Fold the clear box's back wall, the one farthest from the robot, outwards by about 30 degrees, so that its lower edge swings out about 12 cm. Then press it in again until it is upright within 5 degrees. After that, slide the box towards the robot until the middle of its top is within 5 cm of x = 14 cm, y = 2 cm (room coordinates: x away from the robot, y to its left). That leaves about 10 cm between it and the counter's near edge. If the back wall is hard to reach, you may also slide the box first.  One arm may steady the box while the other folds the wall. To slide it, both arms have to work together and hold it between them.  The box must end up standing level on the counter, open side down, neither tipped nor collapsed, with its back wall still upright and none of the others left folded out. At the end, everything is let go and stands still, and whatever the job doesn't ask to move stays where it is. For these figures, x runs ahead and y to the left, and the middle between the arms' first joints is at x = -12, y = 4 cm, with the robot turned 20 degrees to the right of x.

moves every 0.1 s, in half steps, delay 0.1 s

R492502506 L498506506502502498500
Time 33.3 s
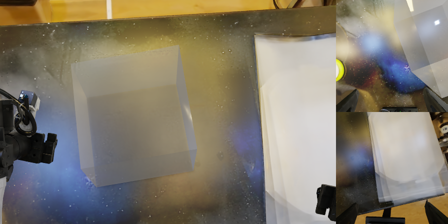C569 R593733290506588546598503483092 L422736323507590542598501482092

R483502515502500504500 L497512514504506498500
R461506534504500508500 L495526532510514494500
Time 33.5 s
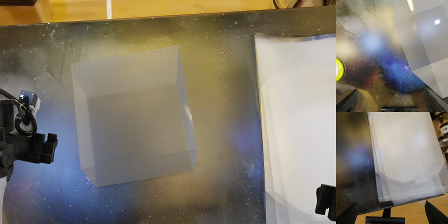C569 R592733291505588547599502484092 L421737323507591542598501482092

R446510548507502512500 L494536546514520491500
R458512536505504512500 L499528532510518492500
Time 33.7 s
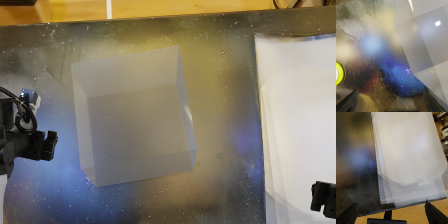C569 R588733295503587549599505487092 L420740328509589545598500479092

R458514536505508514500 L503528532512522489500
R450512544507506514500 L500532544515526487500
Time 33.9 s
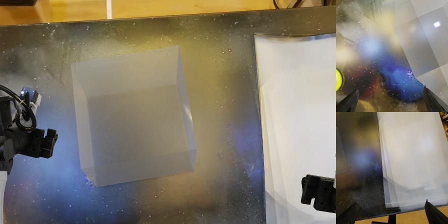C569 R585734298501586551599507486092 L420743330512588546597499476092

R440512549505504516500 L498538548515528487500
R438514551503506518500 L500542548513530485500
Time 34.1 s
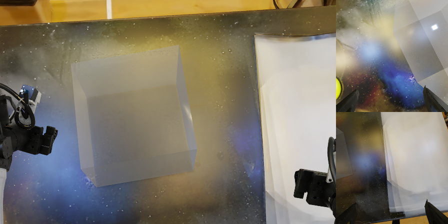C569 R579734302497585553599511488092 L418747334517586549596498471092

R438514553505508518500 L502544552515532485500
R440514551507508516500 L504542550515530485500
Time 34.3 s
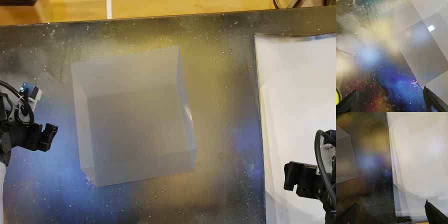C569 R574735307494583555598515489092 L417751339522583551594496466092

R440516549505508516500 L504542548515532485500
R438516551505508516500 L504540550517532485500
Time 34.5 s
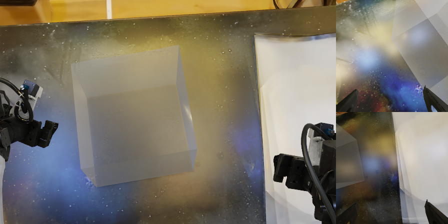C569 R568736312491582557598519489092 L417756343527581552592495460092

R440516551503506516500 L502538550517530485500
R440518551503506516500 L504540548517530485500
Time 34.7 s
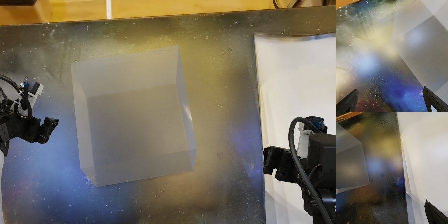C569 R563737316487580559597523490092 L416760348533578553589494454092

R440516553505506516500 L502540550519530485500
R442512551505506516500 L502538548519530485500
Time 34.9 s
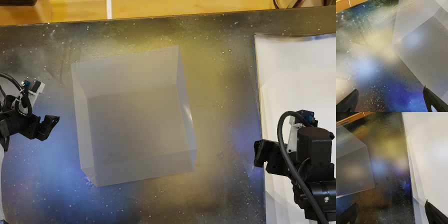C569 R557738321484578560596526491092 L415764352538575554586493449092

R440514549505506516500 L500540548517530483500
R438514553505506516500 L500538550519530483500
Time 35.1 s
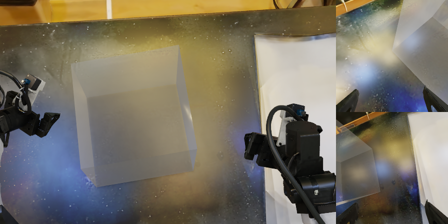C569 R552739325482576562595530491092 L415768356543573553582492444092

R440512551505504516500 L500532550521530485500
R440512551505504514500 L498526554523530485500
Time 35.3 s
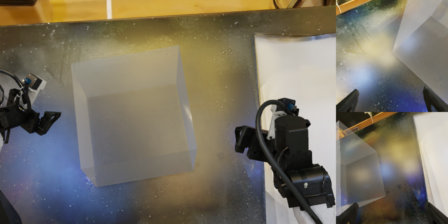C569 R547741330479575563594534492092 L414775359549570552579490439092

R436506555507504516500 L495518560527530485500
R436498555509504516500 L493510564529528487500
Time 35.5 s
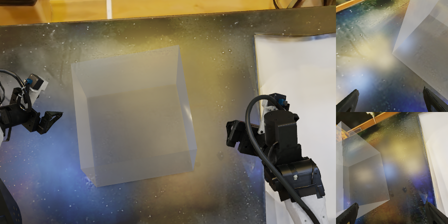C569 R542743334476574563593537492092 L414780363555567550574489434092

R437494557511504516500 L493510564531528487500
R439490557511504516500 L493510566531528487500
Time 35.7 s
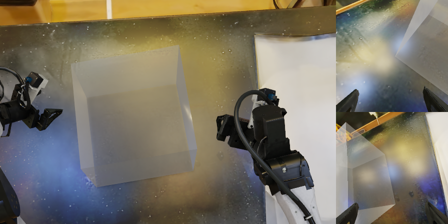C569 R536744338474572565591540493092 L414783367559563549570489430092

R442490555511504514500 L491508562529528487500
R460490540509504512500 L492498546526522489500
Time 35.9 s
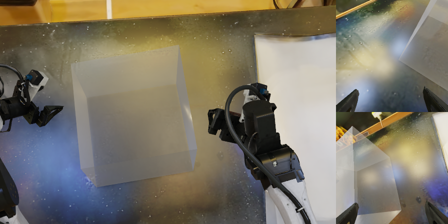C569 R531745342471569566590543494092 L413787372564560548566490425092

R465488534506504510500 L494490538524518491500
R469484531508504510500 L494488534522516491500
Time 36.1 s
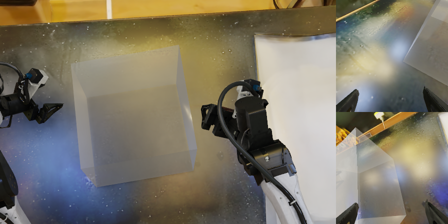C569 R529746344470569566589545494092 L413789374567557548562492422092

R467482534508504510500 L494492534520516489500
R471486527506504508500 L493496528518514489500
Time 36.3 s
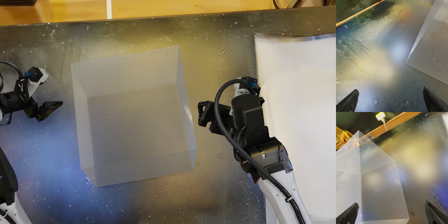C569 R526746347469567568588546495092 L412790377569555547560493420092

R475484525506502508500 L493494524518512491500
R479484523506502506500 L493486522516510493500
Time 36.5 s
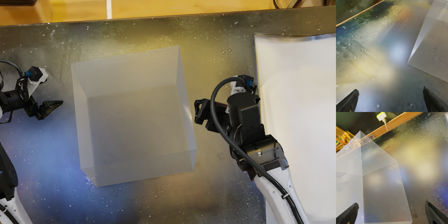C569 R525746348468566568588547495092 L412792378571553546558493419092

R481484523506502506500 L493484522516508493500
R479484521506502506500 L491486522516508493500
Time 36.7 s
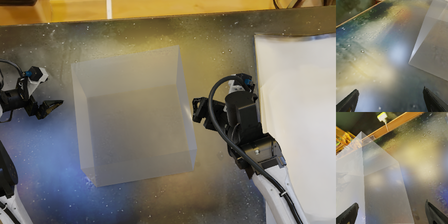C569 R524747349468566568588548495092 L412792379572552545556494418092

R479484521508502506500 L491490522514508491500
R481482519506502506500 L491490520512506491500
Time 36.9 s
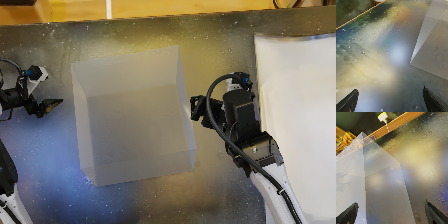C569 R522747350467565568587549495092 L412793380573551545555495417092

R487482515506502504500 L491486516512506493500
R493484512504502504500 L492482510512504493500
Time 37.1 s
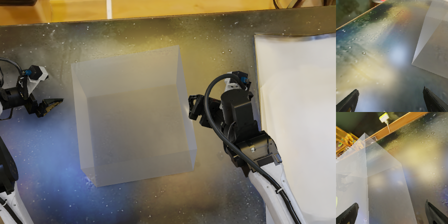C569 R521747351467565569587549496092 L412794380574551544554494416092

R494484510504502504500 L492478510512504495500
R494484510504502504500 L492480510510502496500
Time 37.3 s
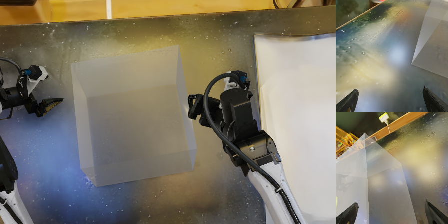C569 R521747351467565569587549495092 L412794381574550544554495416092

R494484510504502504500 L492480510510502496500
R494486508 L494484508508502496500
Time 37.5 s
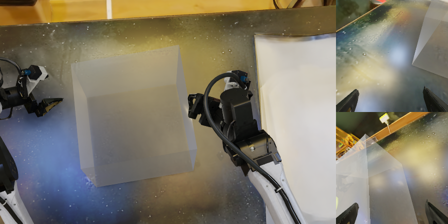C569 R521746352467564569587550495092 L412792381575549545554496416092

R496490504 L496490504506502496500
R498496502 L500496502
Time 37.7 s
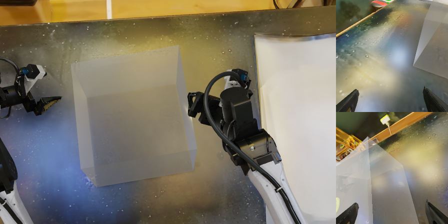C569 R521745352466563570586551496092 L411791382575547546553497415092

hold
hold
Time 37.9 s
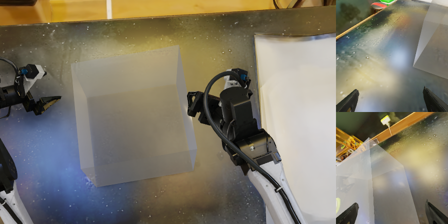C569 R521745352466563570586551496092 L411791382576546546553497415092

hold
hold
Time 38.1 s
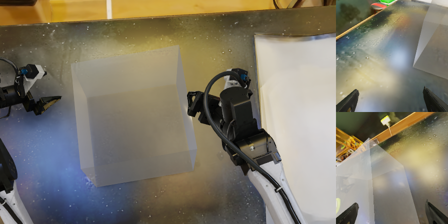C569 R521745352467563570586551496092 L411791382576546546553497415092

R487510513 L504504500
R473520525 L508508500
R465540530 L514514499
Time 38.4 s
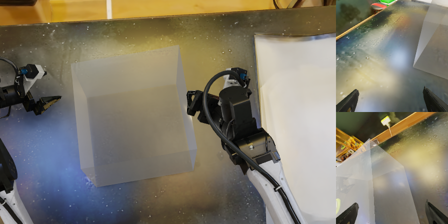C569 R519745354466562571586551496092 L411791382576546546553498415092

R469558527 L524522495
R485570513 L530530489492498498500
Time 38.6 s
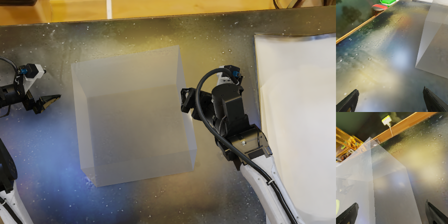C569 R515749357466562571586551497092 L411791383575545548553502415092

R498584498 L535532486490498498500
R505580486492502496500 L534522488492500498500
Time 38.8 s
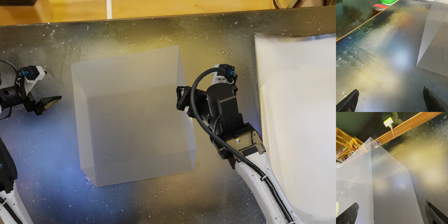C569 R514753359465559573585553498092 L411794383575545548554500416092

R509582476490500494500 L536516488492500498500
R512598465486500491500 L534514490492500500500
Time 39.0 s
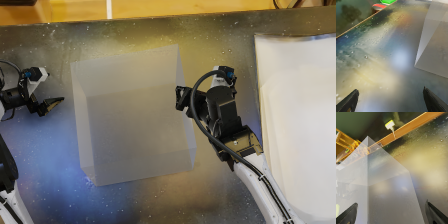C569 R513753360464555575583555499092 L413795382576545548553500415092

R514610461483500489500 L534514490492500500500
R514610461479498487500 L530510491494500502500
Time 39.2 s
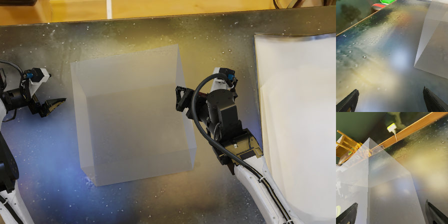C569 R513753360463551578582557501092 L414796382576545547553499415092

R516608453475498485500 L530514491494500502500
R518608447473498483500 L532516491494498502500
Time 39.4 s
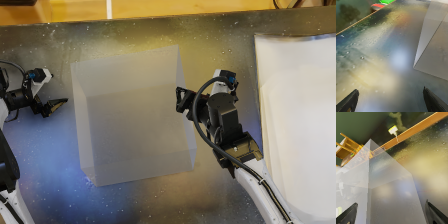C569 R513753359463550578581558502092 L415797382576545547553499415092

R518608447473498481500 L530512491494498502500
R516608449473496481500 L532512489492498502500
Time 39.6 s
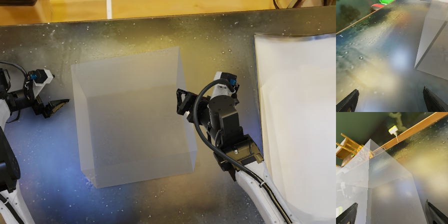C569 R514753358463550578581558501092 L417799382576545547553499415092

R516608449473496481500 L528508491494500502500
R516608447473496481500 L528506493
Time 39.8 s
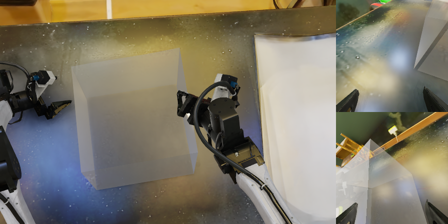C569 R514753357463550578581558501092 L417800382576545547553498415092

R514608449473496481500 L528506493
R514608449473496481500 L528510491
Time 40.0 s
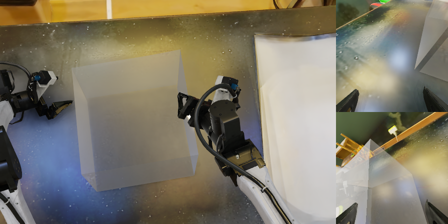C569 R515753355463550579581558501092 L418800382576544547553499415092

R514608449473496481500 L528512491494498502500
R514608451473494481500 L524508491494498504500
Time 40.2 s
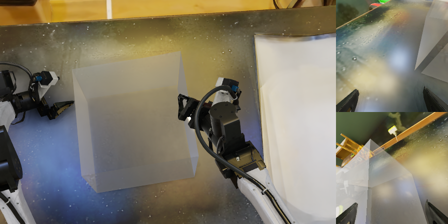C569 R515753354464550579581558500092 L419801382576544547553499415092

R512608457473494481500 L522504491494498502500
R510608461473494481500 L518500491494498504500
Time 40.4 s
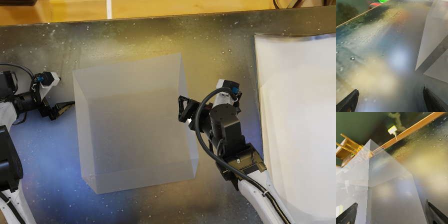C569 R515753353464550579581558500092 L420801382576545547553498415092

R510606461473494481500 L516500491
R510606461473494481500 L516498493
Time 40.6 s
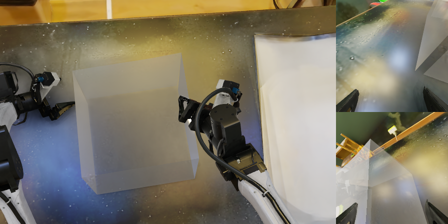C569 R515753353464550579581558500092 L420801382576545547553498415092

R510606461473494481500 L518498493
R510606461473494481500 L514492495
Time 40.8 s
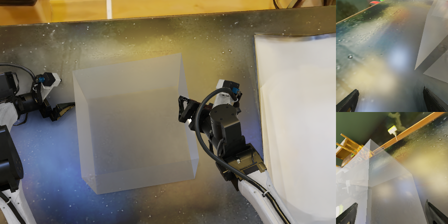C569 R515753353464550579581558500092 L421803381576546546553496416092

R510606461473494481500 L506486500
R510606461473494481500 L500484502
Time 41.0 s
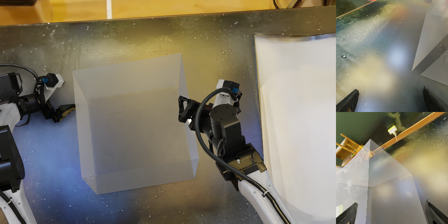C569 R515753353464550579581558500092 L422803380576547545553496416092

R510606461473494481500 L498488502
R510606461473494481500
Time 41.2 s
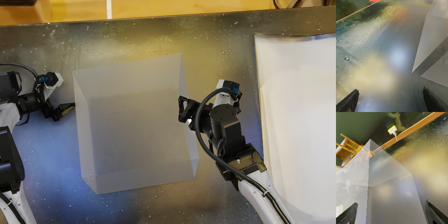C569 R515753353464550579581558500092 L422801381575547546554497416092

R510606461473494481500
R510606461473494481500
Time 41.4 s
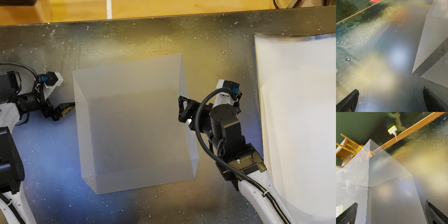C569 R515753353464550579581558500092 L422801381575547546554497416092

R510606461473494481500 L504500500
R510608461473494481500 L508498500
R510606461473494481500 L514496503500502498500
R510606461473494481500 L520494507
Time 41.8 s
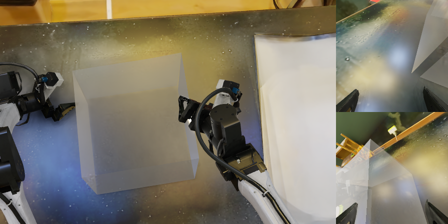C569 R515753353464550579581558500092 L423801381575547546554497416092

R510608461473494481500 L523494513
R510606461473494481500 L525494515
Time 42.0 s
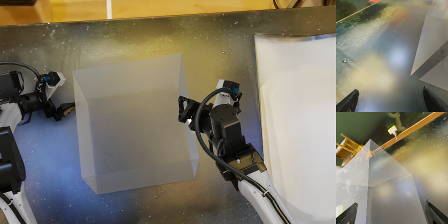C569 R515753353464550579581558500092 L424801381576547546553497415092

R510606461473494481500 L525496517
R510606461473494481500 L525498519
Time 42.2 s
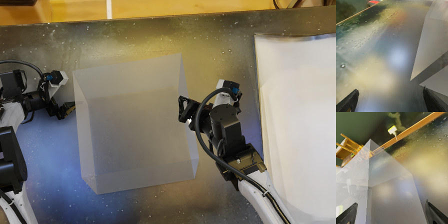C569 R515753353464550579581558500092 L427801382576547546553497415092

R510606463473494481500 L525498523
R510606463473494481500 L523498525
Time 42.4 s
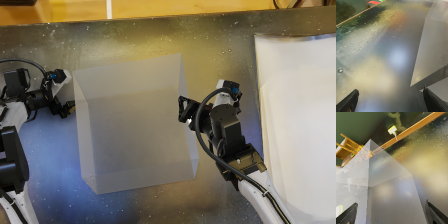C569 R515753353464550579581558500092 L429800383576547545553497415092

R510606461473494481500 L518496535
R510606461473494481500 L512492543
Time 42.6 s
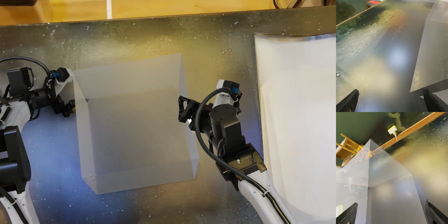C569 R515753353464550579581558500092 L430799385576547546553497415092

R510606461473494481500 L508496554500494500500
R510606461473494481500 L503510556496486500500
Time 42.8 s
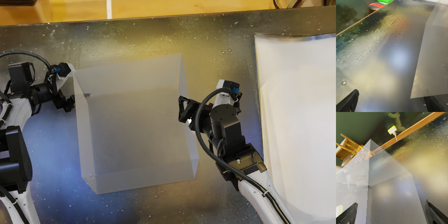C569 R515753353464550579581558500092 L432795389575546547553500415092

R510606461473494481500 L493518560494484498500
R508606462473494481500 L489518563492484498500
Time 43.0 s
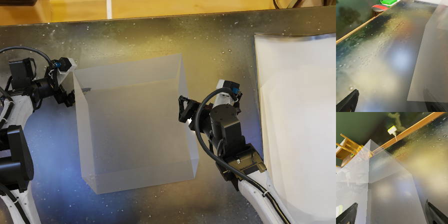C569 R515753353464550579581558500092 L432795392574546550556500417092

R508606462473494481500 L488518551492488498500
R510606461473494481500 L490518545492490500500
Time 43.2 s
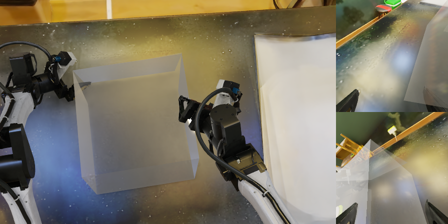C569 R515753353464550579581558500092 L431794397572545552559500419092

R510606461473494481500 L490518541494492500500
R508606462473494481500 L492518538494492500500
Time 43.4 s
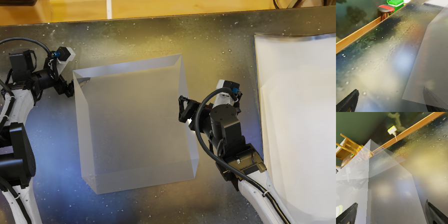C569 R515753353464550579581558500092 L430793400571546554560500420092

R508606462473494481500 L491522532494494498500
R510606461473494481500 L493524526492494498500
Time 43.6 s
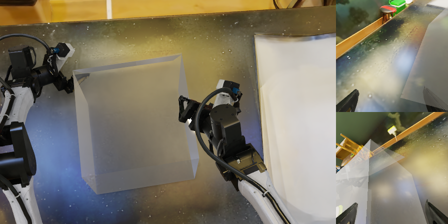C569 R515753353464550579581558500092 L430792402570545555561500421092

R510606461473494481500 L495526524492494500500
R508606462473494481500 L493524524494494500500
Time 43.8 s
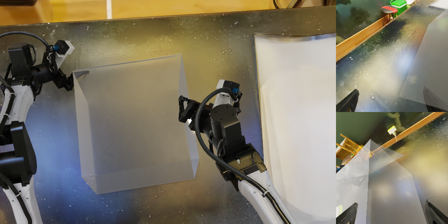C569 R515753353464550579581558500092 L429791403570546555562499422092

R508606462473494481500 L493524524494494500500
R510606461473494481500 L495526524494496500500
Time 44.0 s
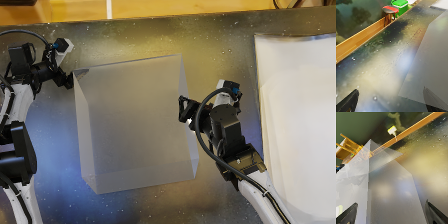C569 R515753353464550579581558500092 L429790404569545556563500422092

R510606461473494481500 L495528518494496500500
R508606462473494481500 L497530514494498500500
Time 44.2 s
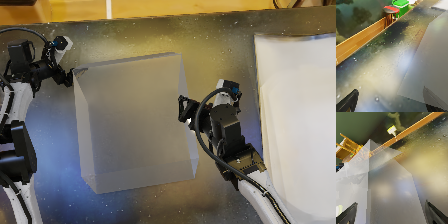C569 R515753353464550579581558500092 L429790405569546557564500423092

R508606462473494481500 L498532510494498500500
R508606462473494481500 L498532510
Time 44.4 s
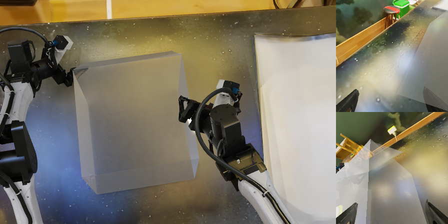C569 R515753353464550579581558500092 L429790406569546557564499423092

R510606461473494481500 L498532510
R510606461473494481500 L498532510
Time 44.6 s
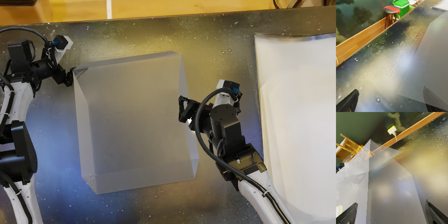C569 R515753353464550579581558500092 L429790406569546557564499423092

R508606462473494481500 L498530506
R508606462473494481500 L500518502
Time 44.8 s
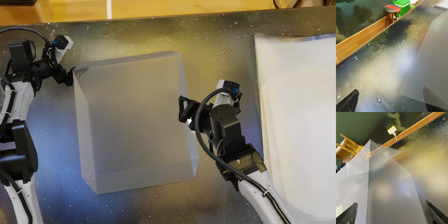C569 R515753353464550579581558500092 L428793407568547556564498424092

R510606461473494481500
R510606461473494481500 L502496502
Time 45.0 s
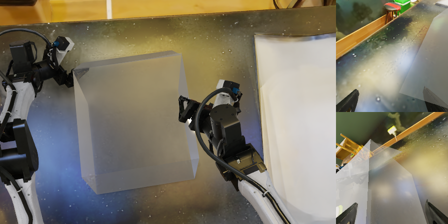C569 R515753353464550579581558500092 L428794407568547556565498424092

R508606462473494481500
R508606462473494481500
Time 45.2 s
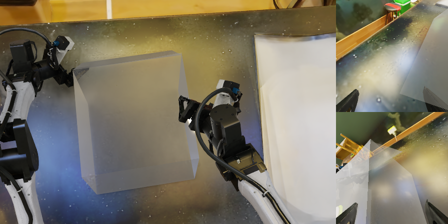C569 R515753353464550579581558500092 L428794407568547556564498424092

R510606461473494481500
R510606461473494481500
R508606462473494481500 L486502497
R510606461473494481500 L474502493
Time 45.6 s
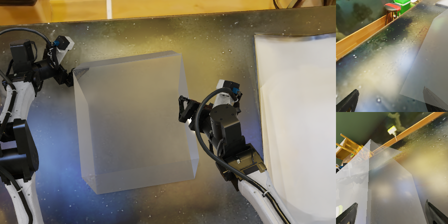C569 R515753353464550579581558500092 L428794407568547556564497424092

R510606461473494481500 L450504490
R510606461473494481500 L429504487
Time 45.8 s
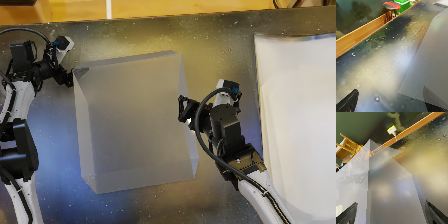C569 R515753353464550579581558500092 L428795406568548555564496423092

R510606461473494481500 L424492503
R510606461473494481500 L435480519508502500500
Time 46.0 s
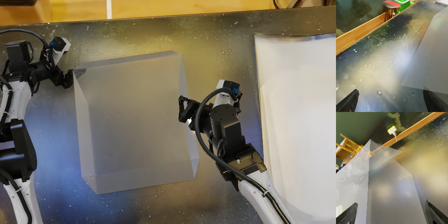C569 R515753353464550579581558500092 L422795405568549555565494424092

R508606462473494481500 L462464538510504500500
R508606462473494481500 L480456547508506500500
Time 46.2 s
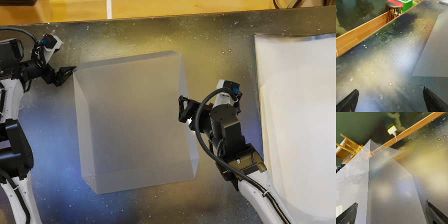C569 R515753353464550579581558500092 L418793409567549555566495425092

R510606461473494481500 L498460546508504500500
R508606462473494481500 L512468543510504500500
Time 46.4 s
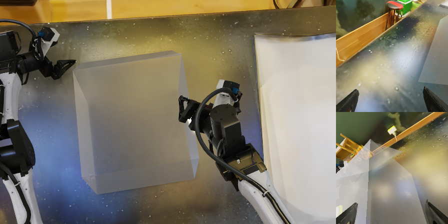C569 R515753353464550579581558500092 L417789413568549555565496424092

R510606461473494481500 L533484529506502500500
R510606461473494481500 L559494521
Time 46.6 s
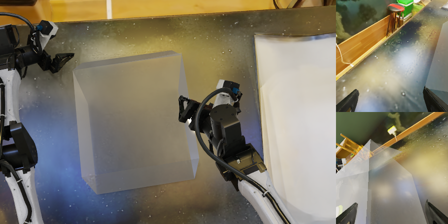C569 R515753353464550579581558500092 L418787416568547556565498424092

R508606462473494481500 L560514497
R508606462473494481500 L547532474
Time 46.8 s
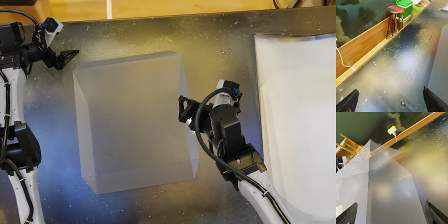C569 R515753353464550579581558500092 L425788418569546556563500422092

R510606461473494481500 L519540443492498498500
R508606462473494481500 L501512434
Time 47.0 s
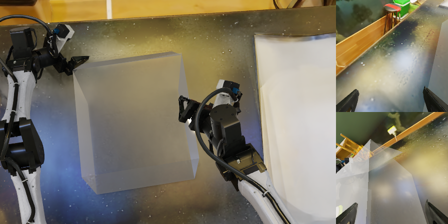C569 R515753353464550579581558500092 L429798413569548553563495423092

R508606462473494481500 L496476454
R510606461473494481500 L498472450508502502500
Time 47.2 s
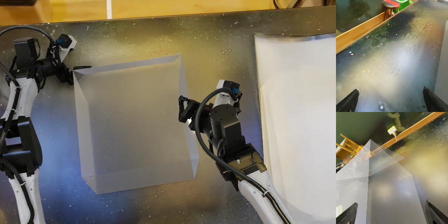C569 R515753353464550579581558500092 L429800408569549553563494423092

R510606461473494481500 L499482438508508502500
R508606462473494481500 L498482448506508502500
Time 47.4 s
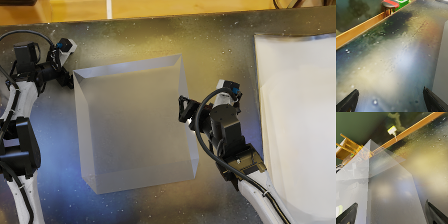C569 R515753353464550579581558500092 L430801404569549552563494423092

R508606462473494481500 L500482446510512500500
R508606462473494481500 L501476444512514499500
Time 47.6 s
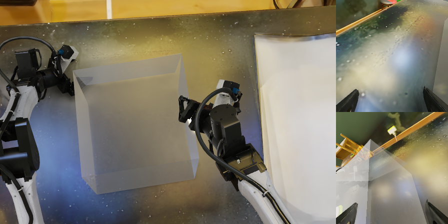C569 R515753353464550579581558500092 L431803401570550550561493421092

R510606461473494481500 L501472444512514499500
R508606462473494481500 L500470450512512499500
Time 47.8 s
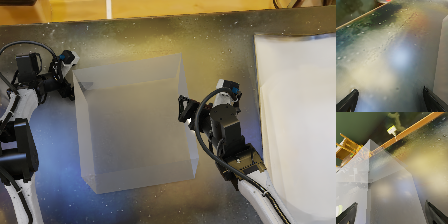C569 R515753353464550579581558500092 L432804396572550548559493419092

R508606462473494481500 L498472454512510499500
R510606461473494481500 L496472460510508500500
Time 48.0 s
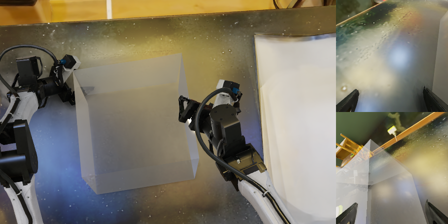C569 R515753353464550579581558500092 L433804393573550547557494418092

R510606463473494481500 L494472464510508498500
R510608463473494481500 L497472468510508498500
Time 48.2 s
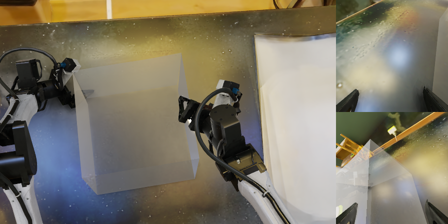C569 R515753353464550579581558500092 L432804391573550547556494418092

R510608463473494481500 L499472468510508498500
R510608463473494481500 L501472468510508498500
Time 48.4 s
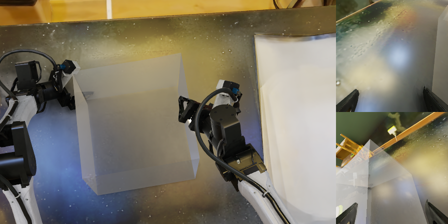C569 R515753353464550579581558500092 L432804390573550546556495417092

R510606463473494481500 L501472472508506498500
R510608463473494481500 L501474472508506498500
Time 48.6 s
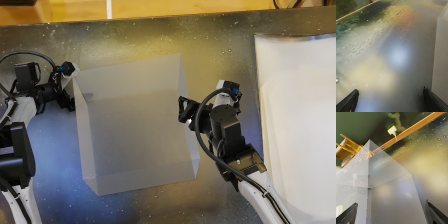C569 R515753353464550579581558500092 L432804389573550546556495417092

R510608463473494481500 L503474472508508496500
R510608463473494481500 L503474474510508498500
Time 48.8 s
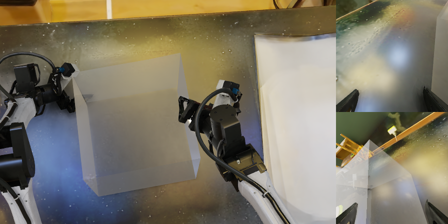C569 R515753353464550579581558500092 L432804388573550546556495417092

R510608463473494481500 L503474478510508498500
R510608463473494481500 L503474480508506496500
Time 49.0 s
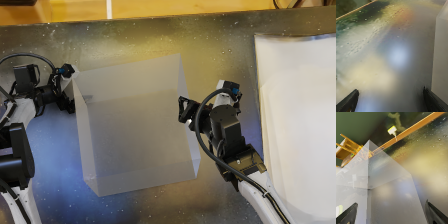C569 R515753353464550579581558500092 L432804387573550546555495417092

R510608465473494481500 L503474482508506496500
R510608465473494481500 L503474482508506496500
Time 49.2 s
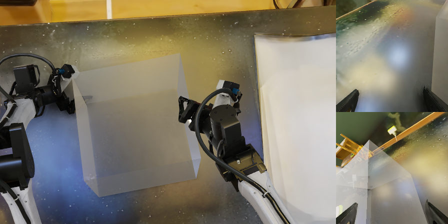C569 R515753353464550579581558500092 L432804387574550546555495417092

R510608465473494481500 L503472482508506496500
R510608465473494481500 L501474488508506498500
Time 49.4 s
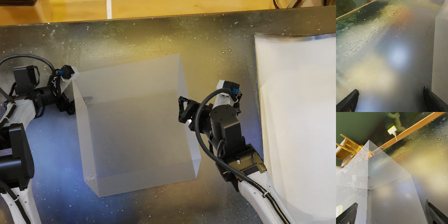C569 R515753353464550579581558500092 L432803385574549545554495416092

R510608465473494481500 L502478496506504498500
R508608466473494481500 L500482498
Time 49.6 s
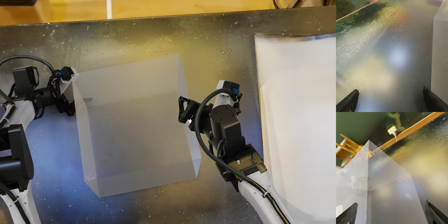C569 R515753353464550579581558500092 L432802385575548545553497415092

R508608466473494481500 L500492498
R508608466473494481500
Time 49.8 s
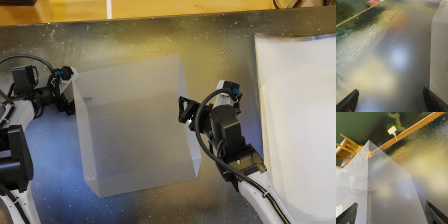C569 R515753353464550579581558500092 L432800385576547545553498415092

R510608465473494481500
R510608465473494481500
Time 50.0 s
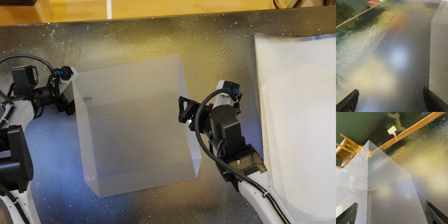C569 R515753353464550579581558500092 L433800385576547545552498415092

R508604466475494483500 L496500504
R509600468475494483500 L490498508
R507578474479494487500 L475488513
R505556482486496491500 L457478520
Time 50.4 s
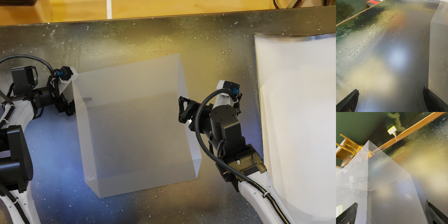C569 R515753353464550579581558500092 L432800384576548543552494415092

R504526490492498494500 L439464513506494502500
R500498496496500498500 L424462499504486504500
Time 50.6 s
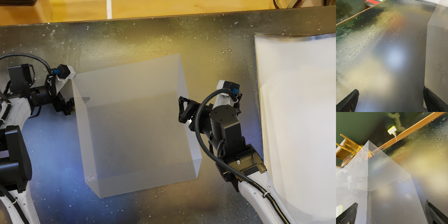C569 R515753353464550579581558500092 L429797384577546543552493415092

R508480500498496496500 L432456465494476504500
R514460505504494496500 L445442440488470505500
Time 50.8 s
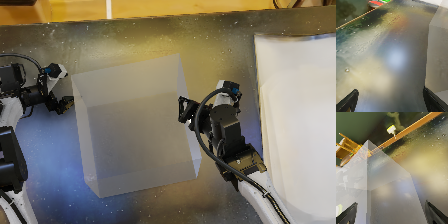C569 R515753353465552578582557499092 L423794382575547547556492417092

R527454511512488495500 L463444432484464505500
R537458512514480491500 L467456437480460505500
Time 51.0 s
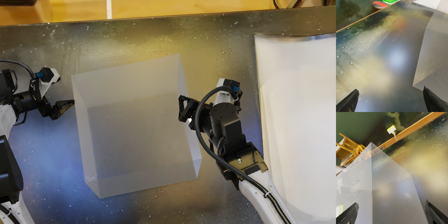C569 R516749354464550579582557501092 L422787375573547550560491421092

R543466510514478489500 L470476447478462503500
R541466510519472487500 L470484449474460503500
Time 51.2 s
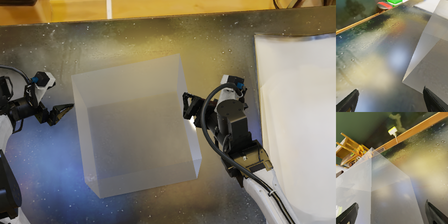C569 R520748356463549579583555504092 L422782368569548554566488426092

R538472506523466485500 L472484447474456503500
R534476502523466487500 L472486453476460503500
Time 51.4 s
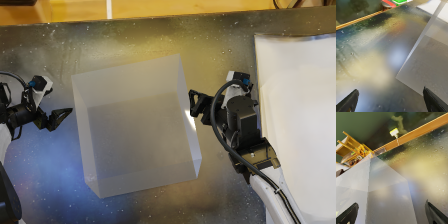C569 R523746358460546579584553512092 L422779363565551556571484432092

R532496497521462485500 L476480451476458503500
R526514493521460483500 L478482447472454503500
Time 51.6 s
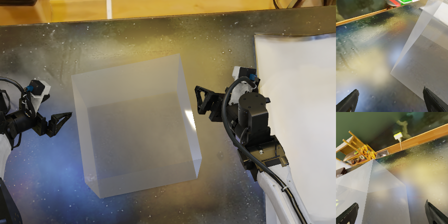C569 R526744360456542580584550520092 L422775359561553559576482437092

R517524487517464483500 L480492453474458501500
R509538486517462481500 L484488455474456503500
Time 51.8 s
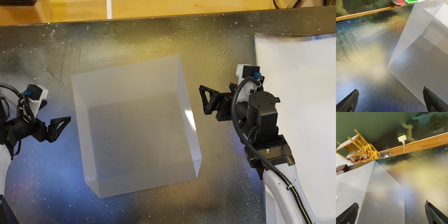C569 R529744360452538579584545530092 L422772353556555562581479445092

R503548488517458479500 L492490448470454501500
R503550488513464481500 L492496458474460503500
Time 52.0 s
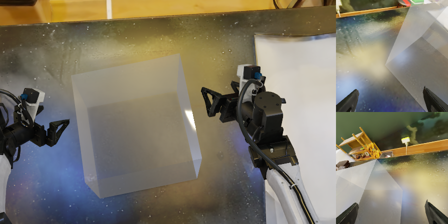C569 R529744360447535577583540539092 L422770347551559563585475454092

R497560486513466483500 L496492466476460503500
R491558484513466483500 L497500468474460503500
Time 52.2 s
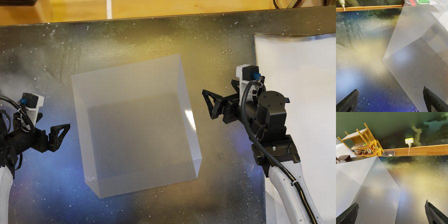C569 R529747361443534575582535546092 L423766344547560564588474460092

R489558484511468485500 L499502468474460501500
R495550484507474488500 L491504484482466505500
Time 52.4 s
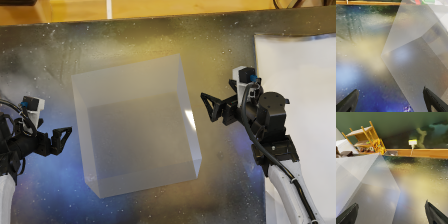C569 R528750361439533572579530553092 L425764340543563564590471468092

R495546484506478490500 L489508488482468505500
R495540484506480490500 L491514488480472505500
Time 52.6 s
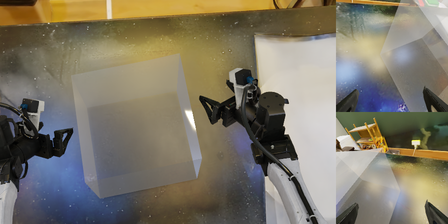C569 R527752361437532570577527557092 L426763338540565565592470473092

R495540484506482492500 L491512488482474505500
R497542486504482492500 L490508494486476505500
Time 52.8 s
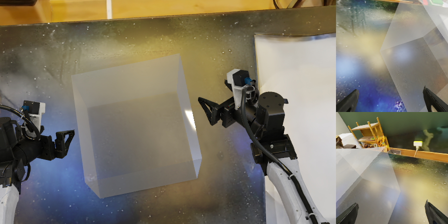C569 R526752361435531569576524561092 L427763336538567564592469478092

R497542484502484492500 L488506497488476507500
R499538486502486494500 L488508501490478506500
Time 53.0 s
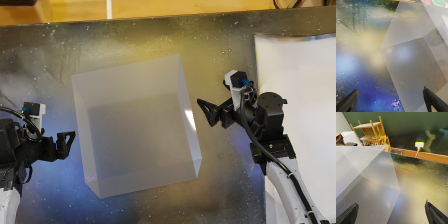C569 R525754361433531568574522563092 L427763335536568564593468481092

R499532486502486494500 L488506501490480506500
R497534486502486494500 L490506498488480507500
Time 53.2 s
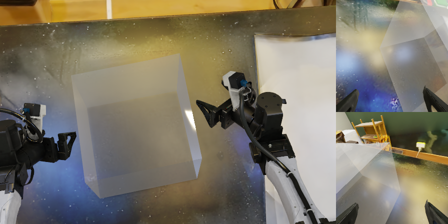C569 R525754361432531567573520565092 L428762334535569564593468484092

R497534486502488494500 L490506500490480506500
R501530486500490496500 L486502507494484506500
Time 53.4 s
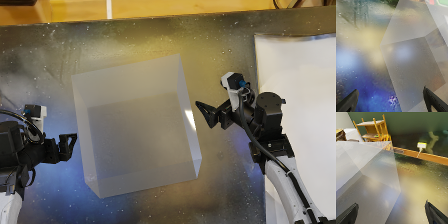C569 R524755361431531566572518567092 L429763333534570563593467487092

R501528484498492498500 L482502511496486508500
R503528484496492498500 L482506511496488508500
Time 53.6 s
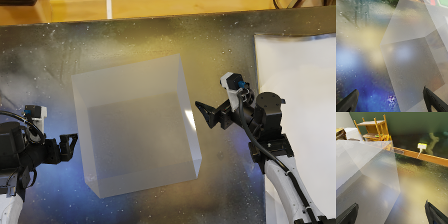C569 R524755361431530566572517567092 L429762333533570563594467488092

R503528486496494498500 L483506513496488508500
R503528486494494498500 L484506511496490508500
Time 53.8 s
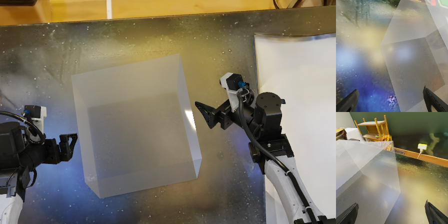C569 R524755361431530566572517568092 L428762333532571563594467489092

R503528486494494498500 L484504511496490506500
R505522488496496498500 L488502511498494506500
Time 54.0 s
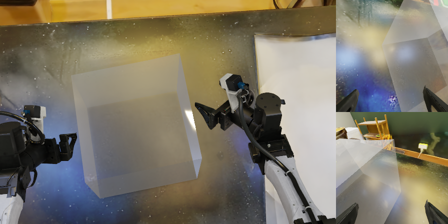C569 R524757360430531565571517568092 L427763333529572563595469491092

R506514492 L492498508
R504508496 L496494506
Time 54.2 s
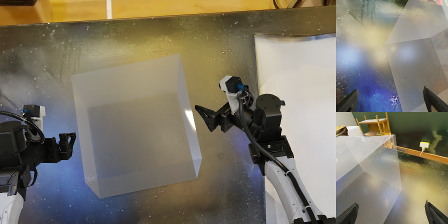C569 R524759359430532564570518569092 L426764334527573563595470493092

L498494504
L502496504
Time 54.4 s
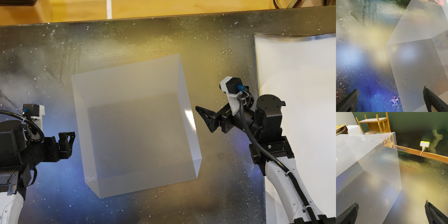C569 R524759359430532563570518569092 L426763334527573563595471493092

L502500502
hold
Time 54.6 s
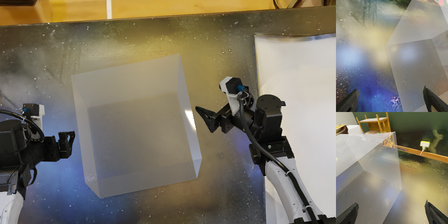C569 R524759359429532563570518569092 L426763334527573563595471493092

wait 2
R494498498 L508498500
R486496495 L516498499
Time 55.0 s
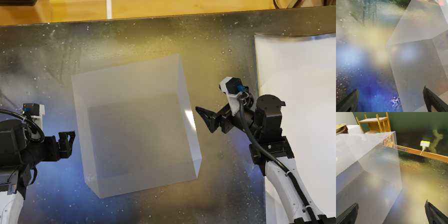C569 R524759359429532563570518569092 L427763334527573563595471493092

R472496491500498500500 L524500499500498498500
R459494490 L528500499
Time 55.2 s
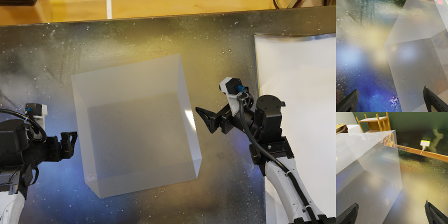C569 R524760358429533563570518569092 L429763334528573562595470492092

R459492486 L522498497
R465494484 L514500491
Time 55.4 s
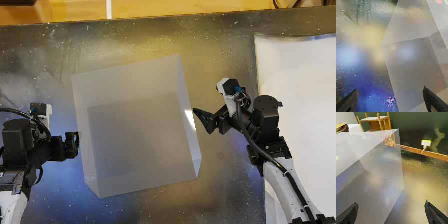C569 R521760357429533562569518570092 L431763334528573562595470492092

R485492471 L511500473
R492486452 L518502455
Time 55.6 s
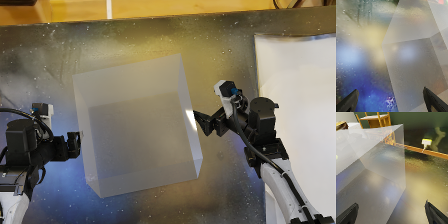C569 R522763357430535563571518569092 L431762334526573563596471494092

R497472430504500504500 L525508429
R502458418508498506500 L532514412
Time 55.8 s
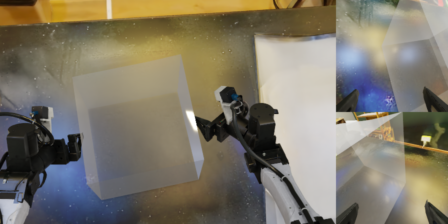C569 R523766352431536563571519567092 L433761330525572565596472494092

R497456434508496506500 L527516431
R499456434508496506500 L527516433
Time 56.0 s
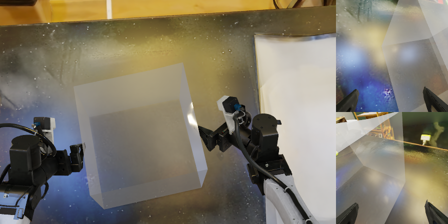C569 R525765345432537563572519567092 L435761323525571565596473494092

R503456426508494506500 L531520425494502496500
R501454432508494506500 L527520431494502496500
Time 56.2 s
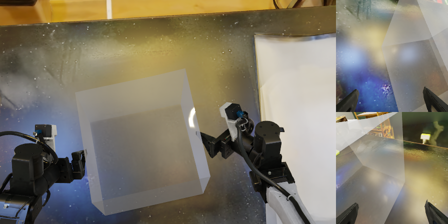C569 R526765340432537564573519566092 L436761318524572565596473494092

R499456430510494506500 L527514433498500494500
R500460422510492506500 L527518429496498494500
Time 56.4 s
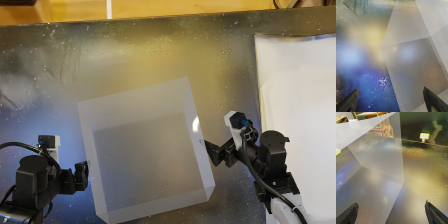C569 R528765336433537564573519566092 L438760313525571565596473493092

R497462432510492506500 L523522437494500496500
R493456438512490507500 L520518447496498494500
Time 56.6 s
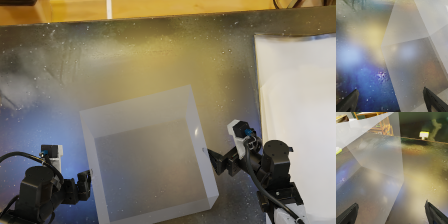C569 R530765330434537565574519565092 L441760306526571565596473491092

R491462442510490508500 L516520451496496496500
R491466442510488506500 L516522449496496496500
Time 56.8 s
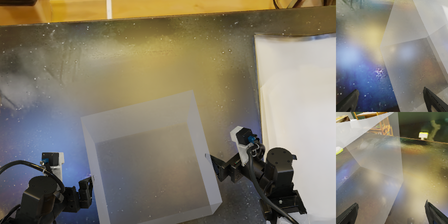C569 R532765326434537566574519564092 L442760302527571565596473491092

R486462453510488508500 L510518463496494496500
R484468459510486508500 L505520474496492496500
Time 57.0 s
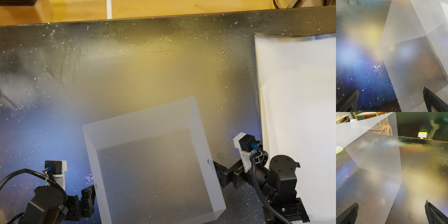C569 R533764323435536566575518564092 L444760298527571565596473490092

R482476461508486506500 L503522480496494496500
R480478465508486506500 L503522480498496496500
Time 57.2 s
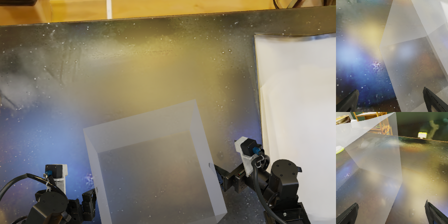C569 R534765321434537566575519564092 L444761297527571565596472491092

R481476469508486506500 L503522482
R481478471508486506500 L505522482
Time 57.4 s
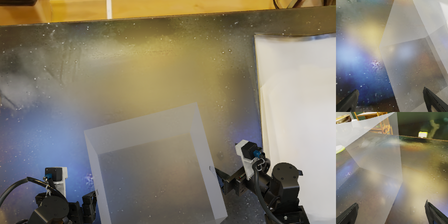C569 R534765320434536566574518564092 L444761296527570566595471491092

R481484473508486506500 L503524486
R481488473508486506500 L501524488
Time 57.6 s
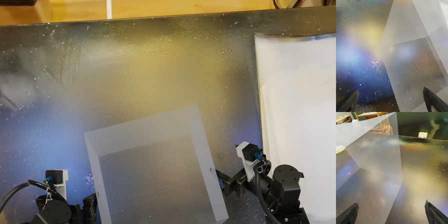C569 R534765319434535566574518564092 L445761295527570566595471491092

R479490475506486506500 L502524490
R479488477504488504500 L502522492
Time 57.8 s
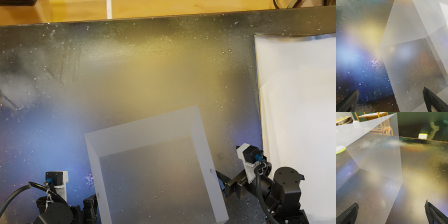C569 R534765318434534567574518565092 L445761294527570566595471492092

R479488479504488504500 L500522494
R479488481504488504500 L500522496
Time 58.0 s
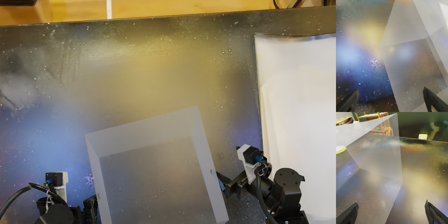C569 R534766318434534567574518565092 L445761294527570566595471493092

R479488481504488504500 L502522494
R479486483504488504500 L502518496
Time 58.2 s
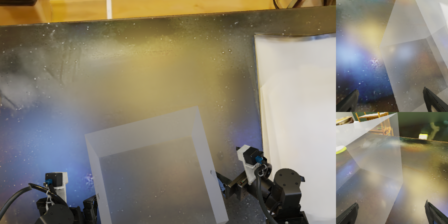C569 R534766318433534566574518565092 L444763294526571566595471493092

R479486485504490504500 L502512498
R481486489502490504500 L504510498
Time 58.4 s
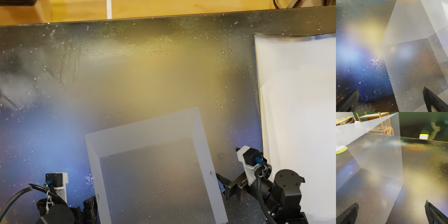C569 R534766317433534566573518566092 L444763294526571566595471494092

R482488491502490502500 L504508498
R484488491502492502500 L504504498
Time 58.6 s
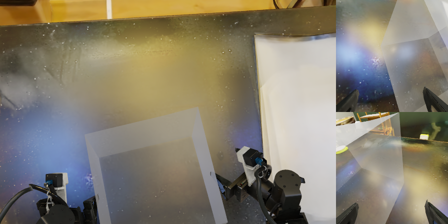C569 R534766317433534566573518566092 L444764294526571566596471494092

R484488493502492502500 L504504498
R484488493502492502500 L504504498
R484488493502492504500 L504504498
R484488493502492504500 L504502498
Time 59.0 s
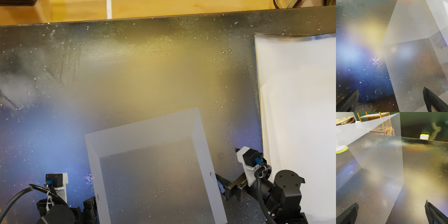C569 R534766317433534566573517566092 L444764294525571566596471494092

R484488493502492504500 L506500498
R486488493502492504500 L504500498
R496488496502492502500 L500500498
R508488500502492502500 L496498496
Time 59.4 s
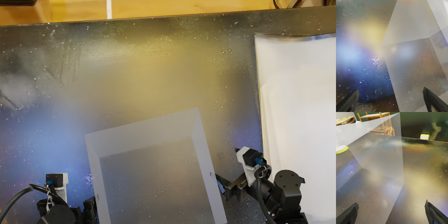C569 R534766317432534565573518566092 L444764293526571566596471494092

R530482505502492504500 L484494493
R551476512504496502500 L474488491
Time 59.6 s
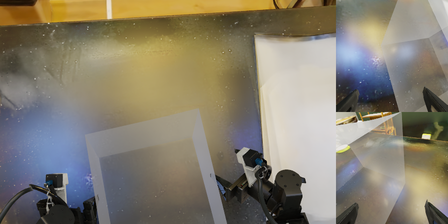C569 R534766315429534562569520569092 L444764293527571565595470493092

R547472518506500500500 L474488493
R563456527510506498500 L457472490
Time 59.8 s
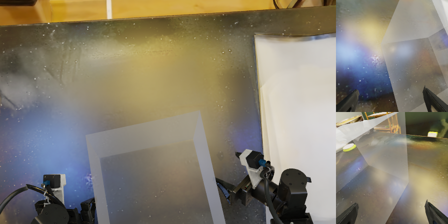C569 R536765314426533559566522572092 L442764292528572564595468493092

R575444529510510496500 L441456487
R579442530512512495500 L443442487506502504500
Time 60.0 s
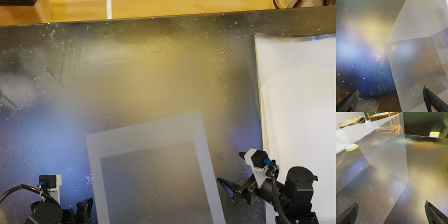C569 R540764314425534557566524571092 L436764292524574563595470500092

R569442529514510493500 L465440486510514502500
R551460524512510493500 L491458486510520504500
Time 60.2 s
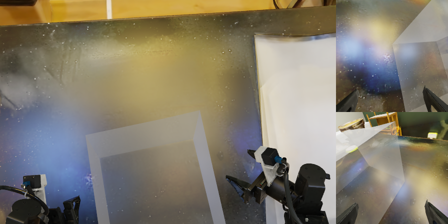C569 R544760314425532558565523572092 L431761291522574564595469503092

R539472524510512494500 L506468492510522504500
R533480525508512494500 L510474494508518504500
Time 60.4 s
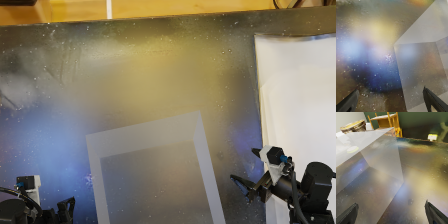C569 R544759314424531557564522573092 L432760290527573563595469496092

R533482527506514494500 L500476496506506504500
R535484526506516494500 L496480498504502504500
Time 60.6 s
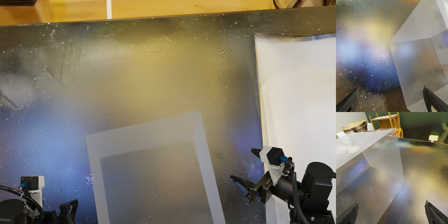C569 R544758314424531557564522574092 L433759290529572563595468493092

R535486528506516494500 L492482498504498504500
R529492523504514494500 L492486500
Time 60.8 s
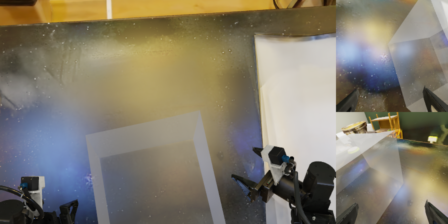C569 R546757315425530559565521573092 L433758290529571564595469492092

R521496517502512494500 L494494500
R513502511500508496500 L494498500
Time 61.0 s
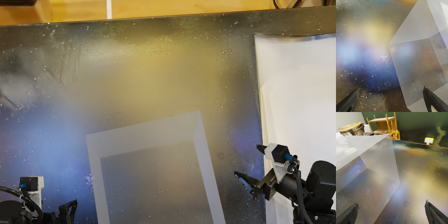C569 R548756317427531561567519571092 L433757290529571564595469492092

R508504508500506498500 L494500500
R504502504 L496500500
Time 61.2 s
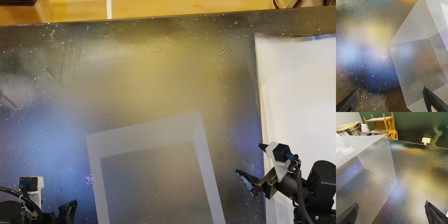C569 R548756317428531562569518570092 L432757290528571564595470492092

hold
hold
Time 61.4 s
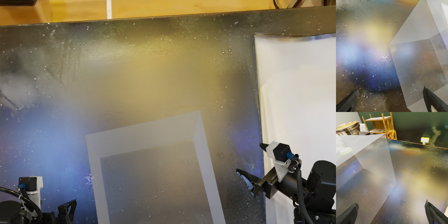C569 R549756317429532563570518570092 L432757290528571564595470492092

hold
hold
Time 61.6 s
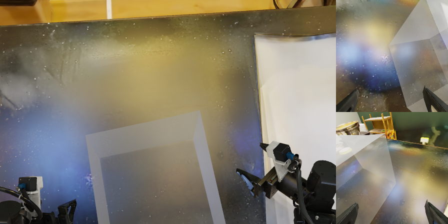C569 R549756318429532563570518570092 L432757290528571564595470493092

hold
hold
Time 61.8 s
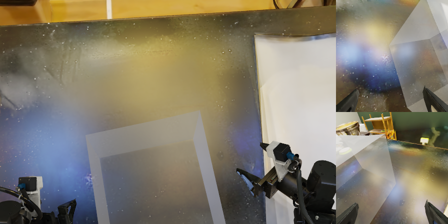C569 R549756318429531563570517570092 L432757290527571564595470493092

hold
hold
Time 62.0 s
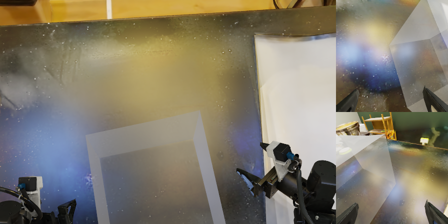C569 R549756318429531563570517570092 L432757290527571564595470493092

hold
hold
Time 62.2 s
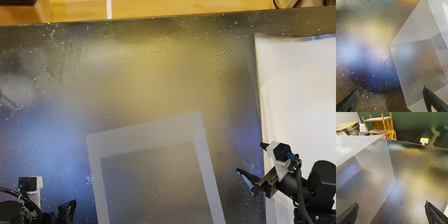C569 R549756318429531563570517570092 L432757290527571564595470493092

hold
hold
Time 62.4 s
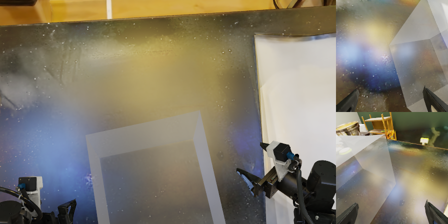C569 R549756318429531563570518569092 L432757290527571564595470493092

hold
hold
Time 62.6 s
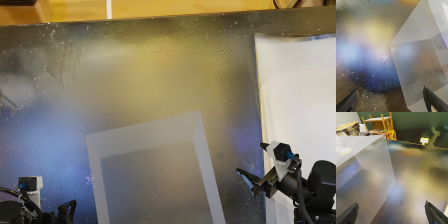C569 R549756318429531563570518569092 L432757290527571564595470493092

hold
hold
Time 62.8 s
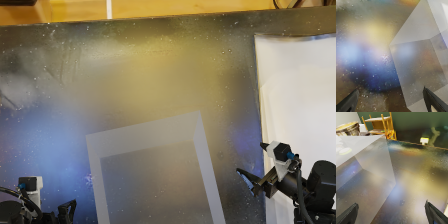C569 R549756318429531563570518569092 L432757290527571564595470493092

hold
hold
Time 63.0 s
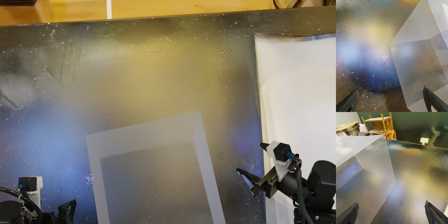C569 R549756318429531563570518569092 L432757290527571564595470493092

hold
hold
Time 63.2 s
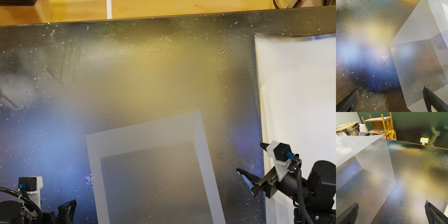C569 R549756318429531563570518569092 L432757290527571564595470493092

done
